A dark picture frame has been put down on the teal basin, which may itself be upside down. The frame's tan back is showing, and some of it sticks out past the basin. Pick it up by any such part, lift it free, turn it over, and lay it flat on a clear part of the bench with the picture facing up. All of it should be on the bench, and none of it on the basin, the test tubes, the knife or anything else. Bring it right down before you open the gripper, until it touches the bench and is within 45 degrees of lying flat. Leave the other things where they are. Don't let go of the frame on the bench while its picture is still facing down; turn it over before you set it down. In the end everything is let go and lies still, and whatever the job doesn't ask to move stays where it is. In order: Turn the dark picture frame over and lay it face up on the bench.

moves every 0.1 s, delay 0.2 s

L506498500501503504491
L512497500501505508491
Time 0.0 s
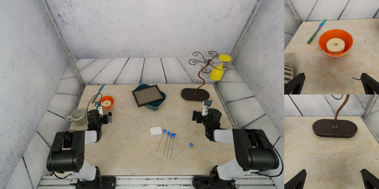C549 R592698384510545589599494492096 L427697384491545589600505507095

L520494501503509513486
L526492501504511518491
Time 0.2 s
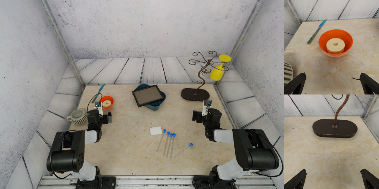C549 R592698384510545589599494492096 L427697384492545589600506506090

L526490502505512522486
L526489502506512524490
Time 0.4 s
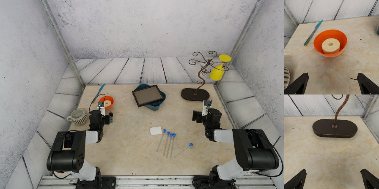C549 R592698384510545589599494492096 L431697384495544590599511501081

L525489503507511525486
L525491502507511525491
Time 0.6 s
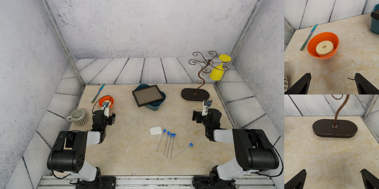C549 R592698384510545589599494492096 L437696384498542591598520494072

L524493502507510525495
L524494502507510525500
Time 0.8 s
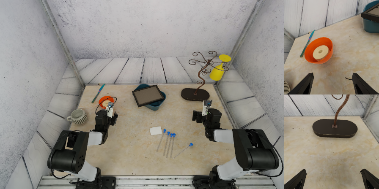C549 R592698384510545589599494492096 L442695385500539592594531487063

L524495502508510525500
L525495503508510526500
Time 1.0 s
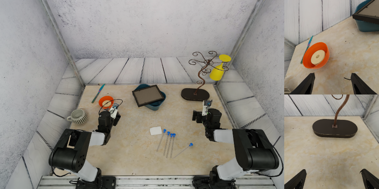C549 R592698384510545589599494492096 L447694385502536593589541482061

L525495503509509526500
L525495503509509525500
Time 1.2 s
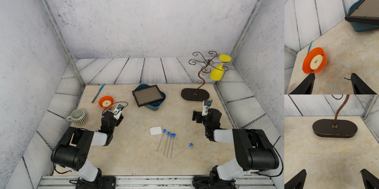C549 R592698384510545589599494492096 L452694385504534594583552478061

L525494504510508525500
L526493504511508525500
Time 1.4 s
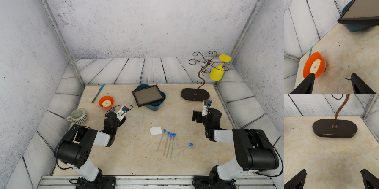C549 R592698384510545589599494492096 L456695385506532595574562474061

L527493505512508525500
L527491506512508524500
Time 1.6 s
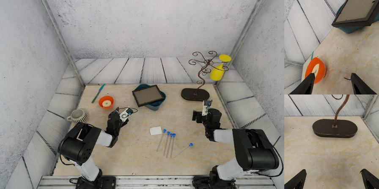C549 R592698384510545589599494492096 L461696385508530595565571472061

L528490508513507524500
L528489508514507523500
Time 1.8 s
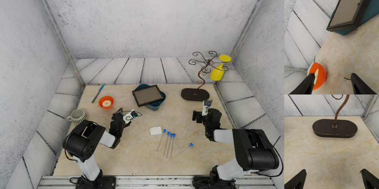C549 R592698384510545589599494492096 L466697384511528595553579471061

L529492507514507523500
L527494506514506522500
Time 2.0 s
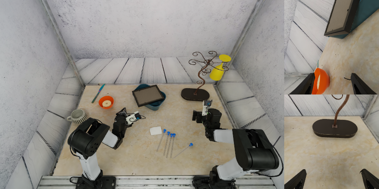C549 R592698384510545589599494492096 L471697385513525596542586472061

L519492506511504517500
L517491506511503514500
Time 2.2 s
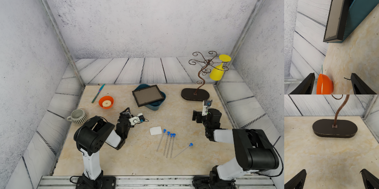C549 R592698384510545589599494492096 L476698385515522596530592474061

L514490505510502512500
L515494505509502512500
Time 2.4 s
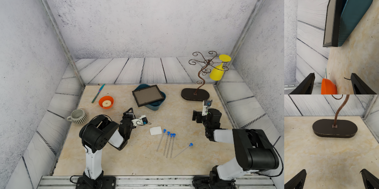C549 R592698384510545589599494492096 L479699385517519597521595477061

L514497503507502511500
L509496503506501508500
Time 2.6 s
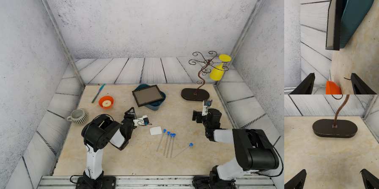C549 R592698384510545589599494492096 L481698386518516597515597481061

L508495503506501506500
L508496503506501506500
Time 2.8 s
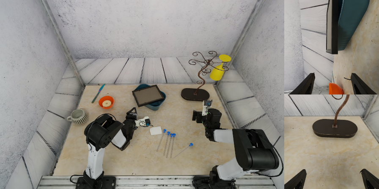C549 R592698384510545589599494492096 L483699386519515597509598483061

L510498503505501506500
L511498503505501506500
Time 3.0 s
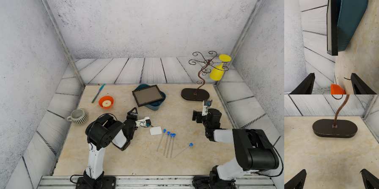C549 R592698384510545589599494492096 L484699386519514597506599485061

L509498503504501505500
L505497502504500503500
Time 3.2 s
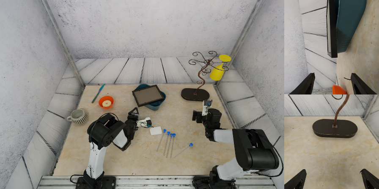C549 R592698384510545589599494492096 L486699386520513597503599486061

L503497502503499502500
L502497502
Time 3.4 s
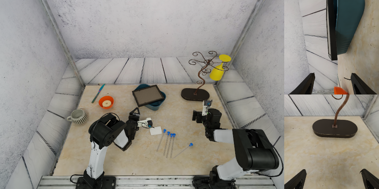C549 R592698384510545589599494492096 L487699386520512597500599487061

L502497502
L502498502
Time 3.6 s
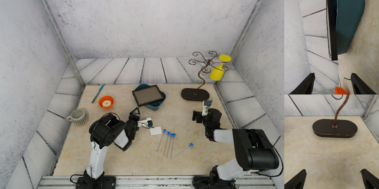C549 R592698384510545589599494492096 L487699386520512597499599488061

L502499501
hold
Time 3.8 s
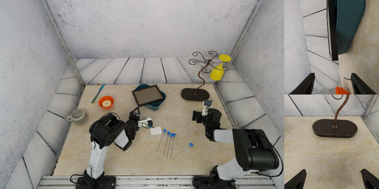C549 R592698384510545589599494492096 L487699386520511597499599489061

hold
hold
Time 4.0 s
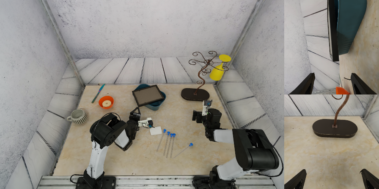C549 R592698384510545589599494492096 L488699387519510598499599490061

hold
hold
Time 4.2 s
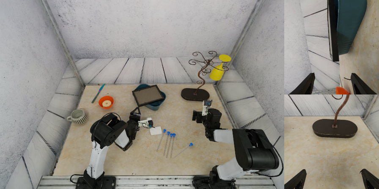C549 R592698384510545589599494492096 L488699387519510598499599490061

hold
L502503510503501499500
L504506521506501498500
L507507533507501498500
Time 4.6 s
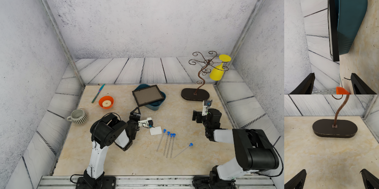C549 R592698384510545589599494492096 L488699387519510598499600490061

L506504540507501499500
L505497531505501499500
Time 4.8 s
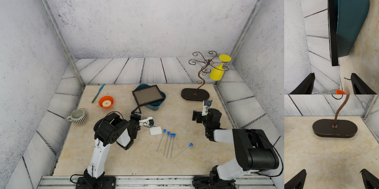C549 R592698384510545589599494492096 L489701390519507598500600493061

L505495526503502499500
L505499523
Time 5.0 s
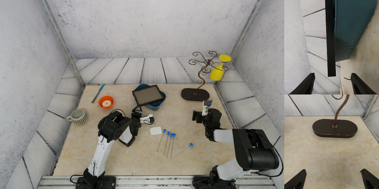C549 R592698384510545589599494492096 L490702397518503598501600496061

L505504522
L503510520497502502500
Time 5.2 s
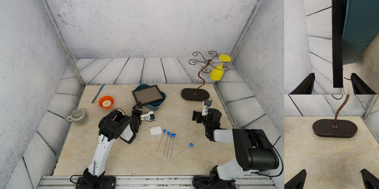C549 R592698384510545589599494492096 L491699401518500598503600500061

L501513512496502503500
L501513507496502503500
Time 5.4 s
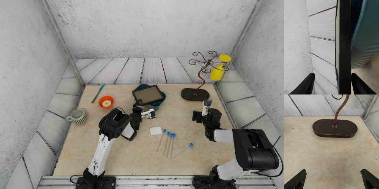C549 R592698384510545589599494492096 L492698405518498598504600502061

L500511504496502503485
L499509503497501502485
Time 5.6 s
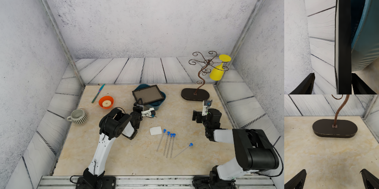C549 R592698384510545589599494492096 L492699407519498598503600501061

L499508502497501502492
L498508502497501502500
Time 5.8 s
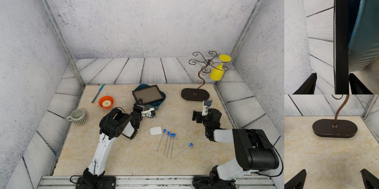C549 R592698384510545589599494492096 L493699407519499598503600501051

L498508502497501502500
L498507502498501502500
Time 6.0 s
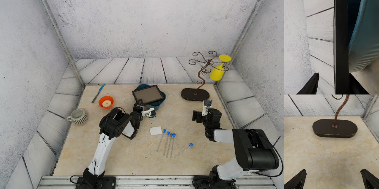C549 R592698384510545589599494492096 L493699407519499598503600501047

L499505501498501501460
L501503500499501501460
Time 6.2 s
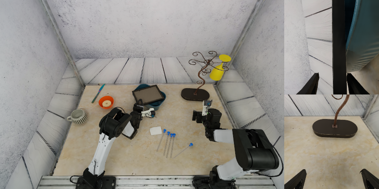C549 R592698384510545589599494492096 L492700407519500598502600499047

L501500500500501500475
L501499500500500500486
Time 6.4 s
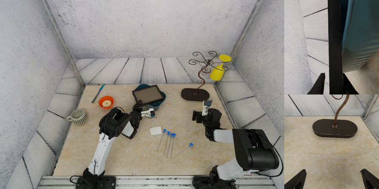C549 R592698384510545589599494492096 L492701408520501598501600498021

L501499500500500500486
L501499499500500500486
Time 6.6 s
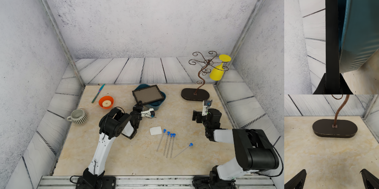C549 R592698384510545589599494492096 L492701408520502598501600498015

L501497499
L501494499
L500483497499500498490
L499471494497500497490
L494457479493499492490
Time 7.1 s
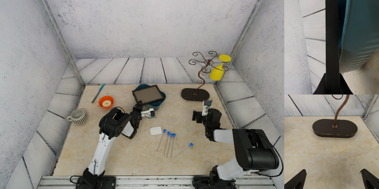C549 R592698384510545589599494492096 L492701408520502598501600498015

L489446465491498487490
L488447457491497482490
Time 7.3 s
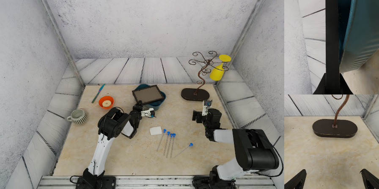C549 R592698384510545589599494492096 L491700407520505598500600495015

L490452460494496480490
L491460467496495480490
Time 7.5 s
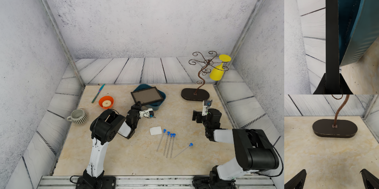C549 R592698384510545589599494492096 L489695401520513597502599486015

L489467473497494482490
L491471484501494485490
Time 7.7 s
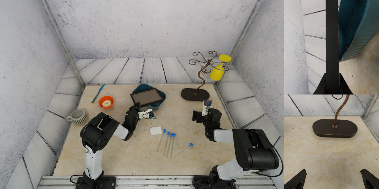C549 R592698384510545589599494492096 L489691394521518596508598480015

L490462480500493483490
L489452474499492479490
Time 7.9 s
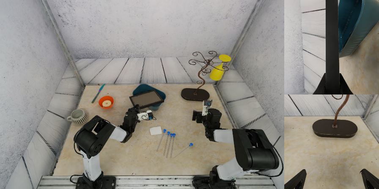C549 R592698384510545589599494492096 L488690390520522595512596475015

L490452478501493481490
L494456489505494483490
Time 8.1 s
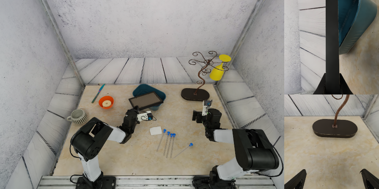C549 R592698384510545589599494492096 L486690387519527594515594470015

L495471498506495488490
L496482500504495492490
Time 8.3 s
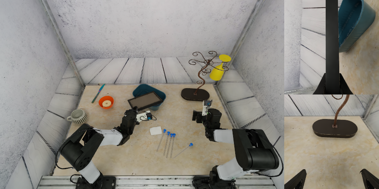C549 R592698384510545589599494492096 L486684383520527594522593469015

L496478501506496492490
L497475502507496491490
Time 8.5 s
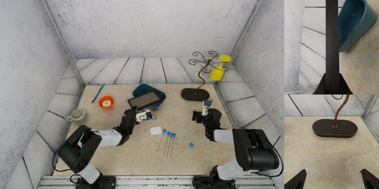C549 R592698384510545589599494492096 L485684382519528594524592468015

L498474502508497492490
L499474502508498493490
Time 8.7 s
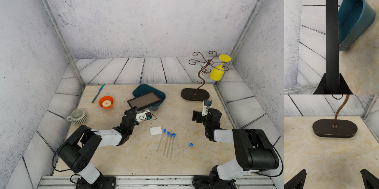C549 R592698384510545589599494492096 L485685382518529594525591467015

L501477501507499494490
L501484501505500496490
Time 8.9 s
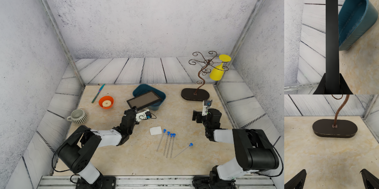C549 R592698384510545589599494492096 L484683382517527595527591469015

L502493500503500498490
hold
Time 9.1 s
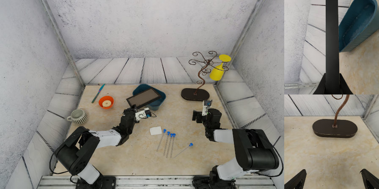C549 R592698384510545589599494492096 L484679383517523596531591473015

L501503500
L500505500
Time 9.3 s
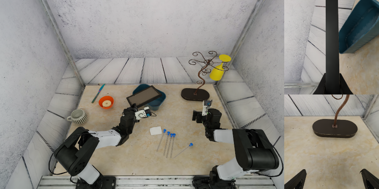C549 R592698384510545589599494492096 L484677383517520596532591475015

L500505500
L500505500
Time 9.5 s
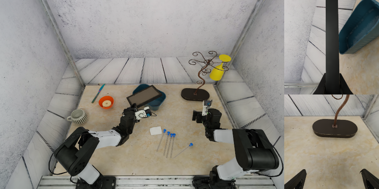C549 R592698384510545589599494492096 L485677383517520596533591475015

L500505500
L500504500
L500504500
L500504501
L500504501
L500503501497498488490
L500503500495495475490
L500502500492492456490
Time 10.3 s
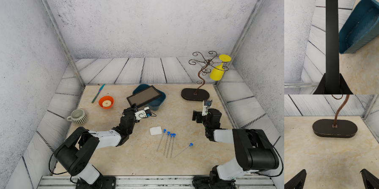C549 R592698384510545589599494492096 L484677382517520596533591475015

L500501500489489443490
L500501500488487434490
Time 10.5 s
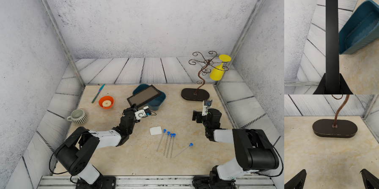C549 R592698384510545589599494492096 L484678383517520596544586474015

L501501500487486429490
L501501500487486427490
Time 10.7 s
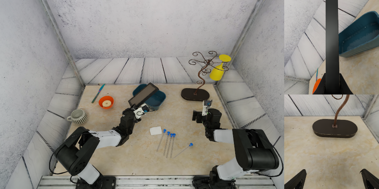C549 R592698384510545589599494492096 L484678383517520596566570474015

L500501501487485426490
L500501501487485426490
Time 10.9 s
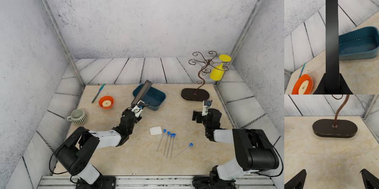C549 R592698384510545589599494492096 L484678383517520596587542476015

L500501501487485426490
L500501501487485426490
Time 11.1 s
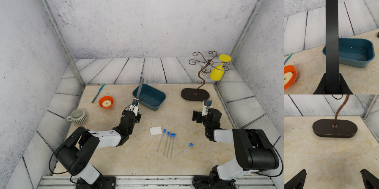C549 R592698384510545589599494492096 L484678383517520597598508482015

L500500501487485427490
L496505488487487440490
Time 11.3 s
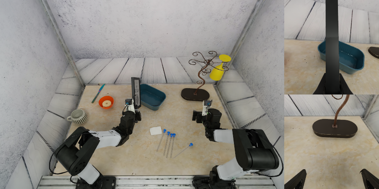C549 R592698384510545589599494492096 L483678383516520597595472490015

L492509476487489454490
L489519469488491467490
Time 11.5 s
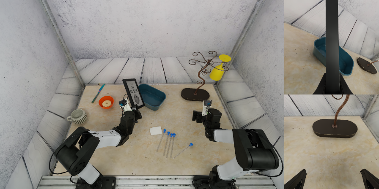C549 R592698384510545589599494492096 L483678382516521597580440499015

L488523468489492474490
L487527474491492480490
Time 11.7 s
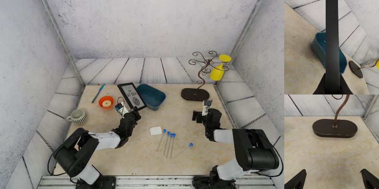C549 R592698384510545589599494492096 L482681379517524596565424508015

L488533479491491482490
L490532485493491483490
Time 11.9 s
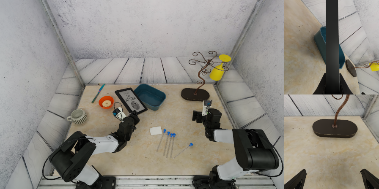C549 R592698384510545589599494492096 L481686373517528595554417514015

L493530490495491484490
L494524494497493489490
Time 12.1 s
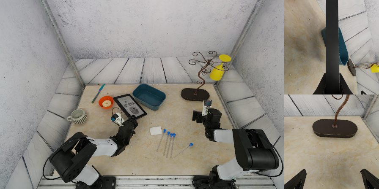C549 R592698384510545589599494492096 L479692369517532593546414521015

L495519496497494491490
L496513499499494491490
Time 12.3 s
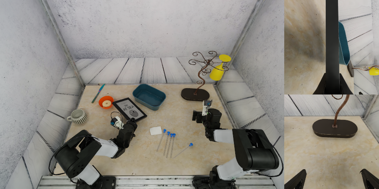C549 R592698384510545589599494492096 L479697368516534593539412526015

L496513500499494492490
L495516498498495495490
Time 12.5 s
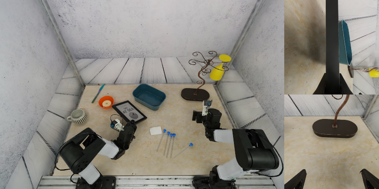C549 R592698384510545589599494492096 L479700367516535592533410528015

L495515498498496497490
L496509498499497499490
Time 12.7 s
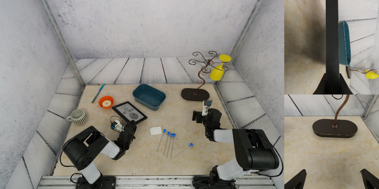C549 R592698384510545589599494492096 L479703367516535592528409530015

L496508499
L496509499
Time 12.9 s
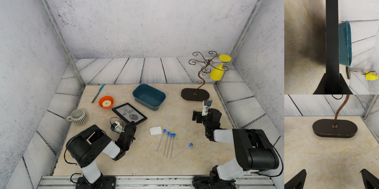C549 R592698384510545589599494492096 L478705367516535592525408531015

L496513498499498503490
L495515498499498503490
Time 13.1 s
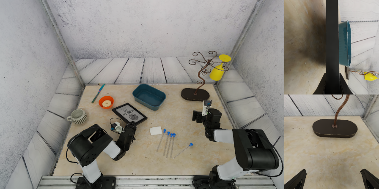C549 R592698384510545589599494492096 L479705367516535592523408531015

L495512498499498504490
L495508498499498504490
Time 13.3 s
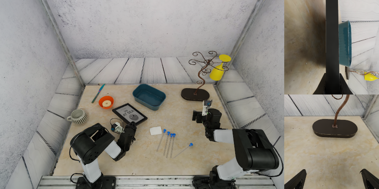C549 R592698384510545589599494492096 L479706367516535592523408531015

L494507497498498504490
L495507497498499505490
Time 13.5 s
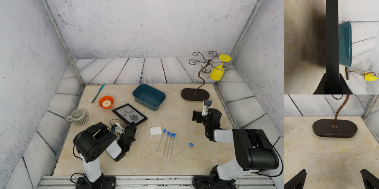C549 R592698384510545589599494492096 L479707367516534593522407530015

L494507497498499505490
L495507497498499505490
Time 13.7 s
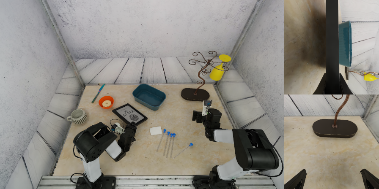C549 R592698384510545589599494492096 L479707367516534593522407530015

L495507497498499505490
L495507498498499505490
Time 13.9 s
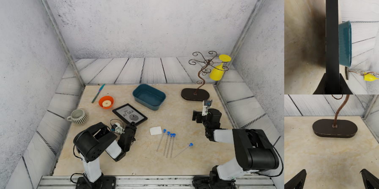C549 R592698384510545589599494492096 L479707367516534593522407530015

L496506498498499504490
L497506498498500503490
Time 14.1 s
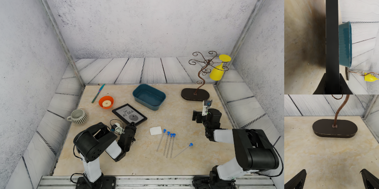C549 R592698384510545589599494492096 L478707367515534593522407530015

L498505498498500503490
L499505498
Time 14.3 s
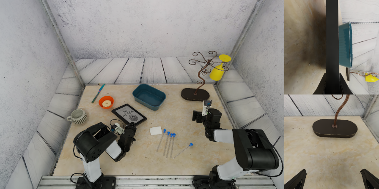C549 R592698384510545589599494492096 L478707367514534593523408530015

L499505498
L499504499
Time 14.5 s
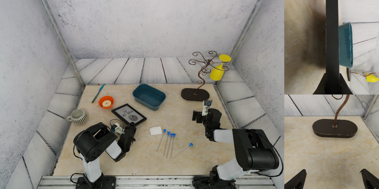C549 R592698384510545589599494492096 L478707367514534593524408530015

L499504499
L499504499
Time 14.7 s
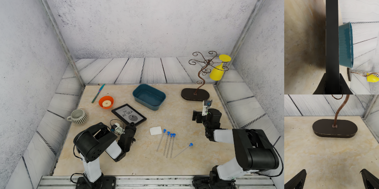C549 R592698384510545589599494492096 L478708367514534593525408531015

L499504499
L499504499
L499504499
L499504499
L499504499
L500504499
L500503499
L500503499
L500503499
L500502499
L500503499
L500503499
L500502499
L500502499
L500502499
L500502499
L500505499
L500508499
L500509499
L500509499
L500508499
L500508498
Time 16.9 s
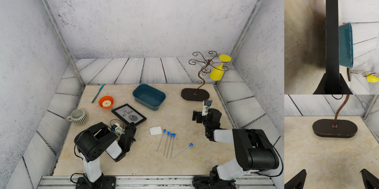C549 R592698384510545589599494492096 L478708367513534593524408530015

L500508498
L500508498
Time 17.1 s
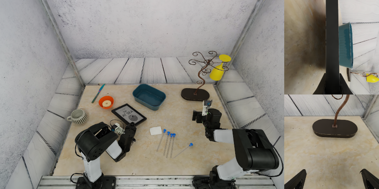C549 R592698384510545589599494492096 L478708367513534593524408530015

L500508498
L500507498
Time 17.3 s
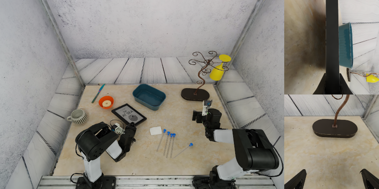C549 R592698384510545589599494492096 L478708367513533593524408530015

L500506497
L499506497
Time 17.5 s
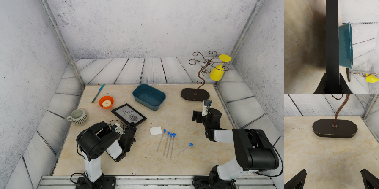C549 R592698384510545589599494492096 L478708367513533593523407529015

L499506498
L498506498
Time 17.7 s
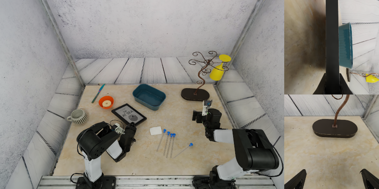C549 R592698384510545589599494492096 L478708367513533593523407529015

L499506498
L499506498
L499506498
L499506498
L499506498
L499505498
L499505498
L500500499496500501518
L501495500494500502518
L502496502488500502526
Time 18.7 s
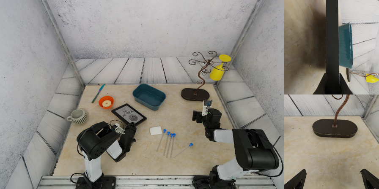C549 R592698384510545589599494492096 L478709367513534593524408530016

L510470514493499495512
L510477514488499495518
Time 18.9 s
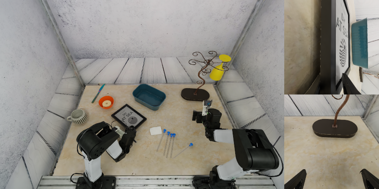C549 R592698384510545589599494492096 L476717364511548587532415542033

L509483513485498496512
L509485510489499496515
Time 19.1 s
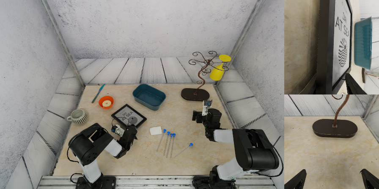C549 R592698384510545589599494492096 L477716364510555583532419550045

L508488506494499496509
L505488494499500495505
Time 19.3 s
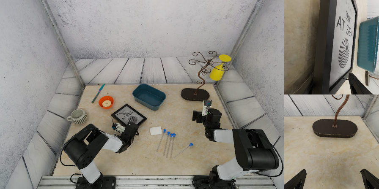C549 R592698384510545589599494492096 L477715365508563577532425558055

L503489483502501495500
L500489471503501495500
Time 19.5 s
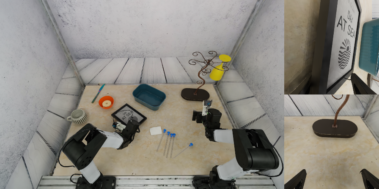C549 R592698384510545589599494492096 L477715366507567574531428562061

L500488465504501496500
L501480470504502498500
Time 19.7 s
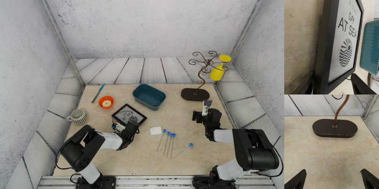C549 R592698384510545589599494492096 L477715363507568573531429563061

L502472477505503499500
L504455486506504501500
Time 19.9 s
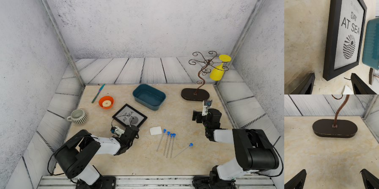C549 R592698384510545589599494492096 L476715356508568572532429563061

L507436495510505501500
L512424506514505499500
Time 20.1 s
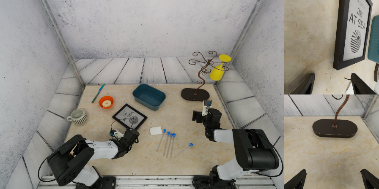C549 R592698384510545589599494492096 L474715349508573568538435566061

L516429518517503495500
L515433519517503496500
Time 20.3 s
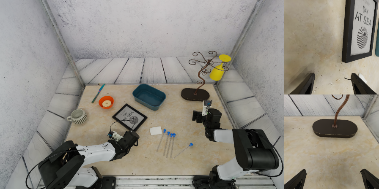C549 R592698384510545589599494492096 L473712344506576564544440567061

L513446519516501495500
L516448522518501492500
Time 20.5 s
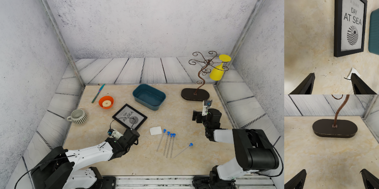C549 R592698384510545589599494492096 L473706343506576565547441566061

L518450526520500489500
L520452527520499488500
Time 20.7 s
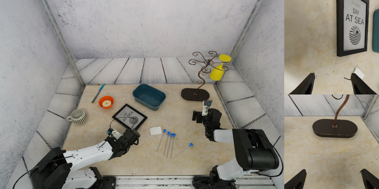C549 R592698384510545589599494492096 L472705342503578562551445566061

L521451528521499486500
L522451529521499486500
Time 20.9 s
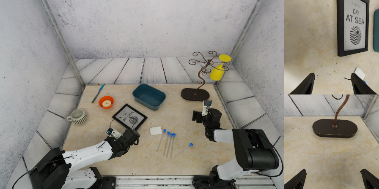C549 R592698384510545589599494492096 L472705341503578562552446566061

L522454528520499486500
L521463524516499487500
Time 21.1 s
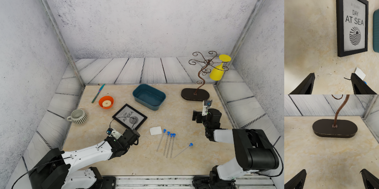C549 R592698384510545589599494492096 L472703342502577564552445565061

L517475518512499489500
L514484513508500491500
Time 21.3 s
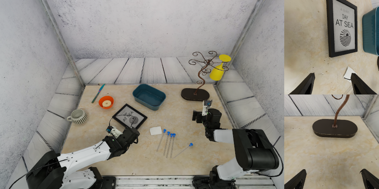C549 R592698384510545589599494492096 L473698345505572569550439561061

L512488510507500492500
L510490507505500493500
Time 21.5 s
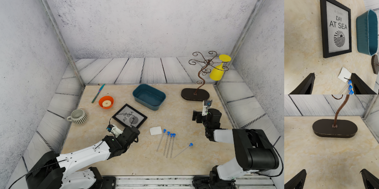C549 R592698384510545589599494492096 L474696346506570571548435559061

L508493505504500495500
L505496503502500497500
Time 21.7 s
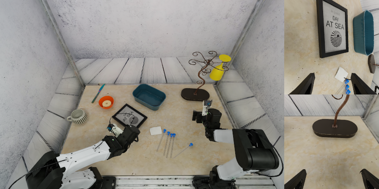C549 R592698384510545589599494492096 L476695347508568573547433557061

L502499501
hold
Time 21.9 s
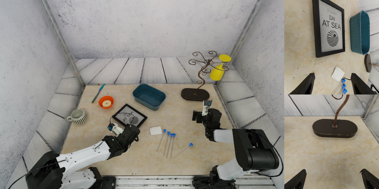C549 R592698384510545589599494492096 L477693348510566575545430556061

L499502499
L499502499
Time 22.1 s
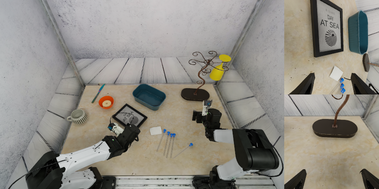C549 R592698384510545589599494492096 L477693349510565575544429555061

L499502499
L499502499
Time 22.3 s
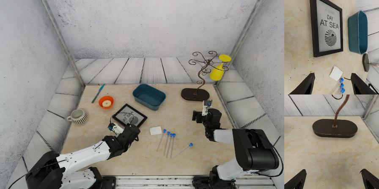C549 R592698384510545589599494492096 L477693349510565575544429555061

L499502499
L499502499
L499502499
L499502499
L499502499
L499502499
L499502499
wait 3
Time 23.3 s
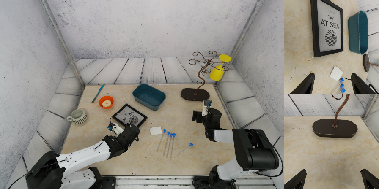C549 R592698384510545589599494492096 L477693349510565575544429555061

hold
hold
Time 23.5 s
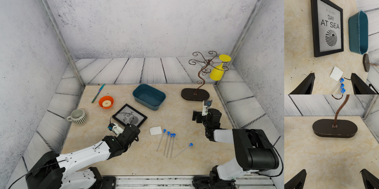C549 R592698384510545589599494492096 L477693348510565575544429555061

hold
hold
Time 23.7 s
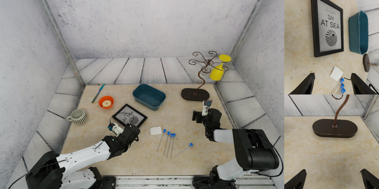C549 R592698384510545589599494492096 L477693348510565575544429555061

done
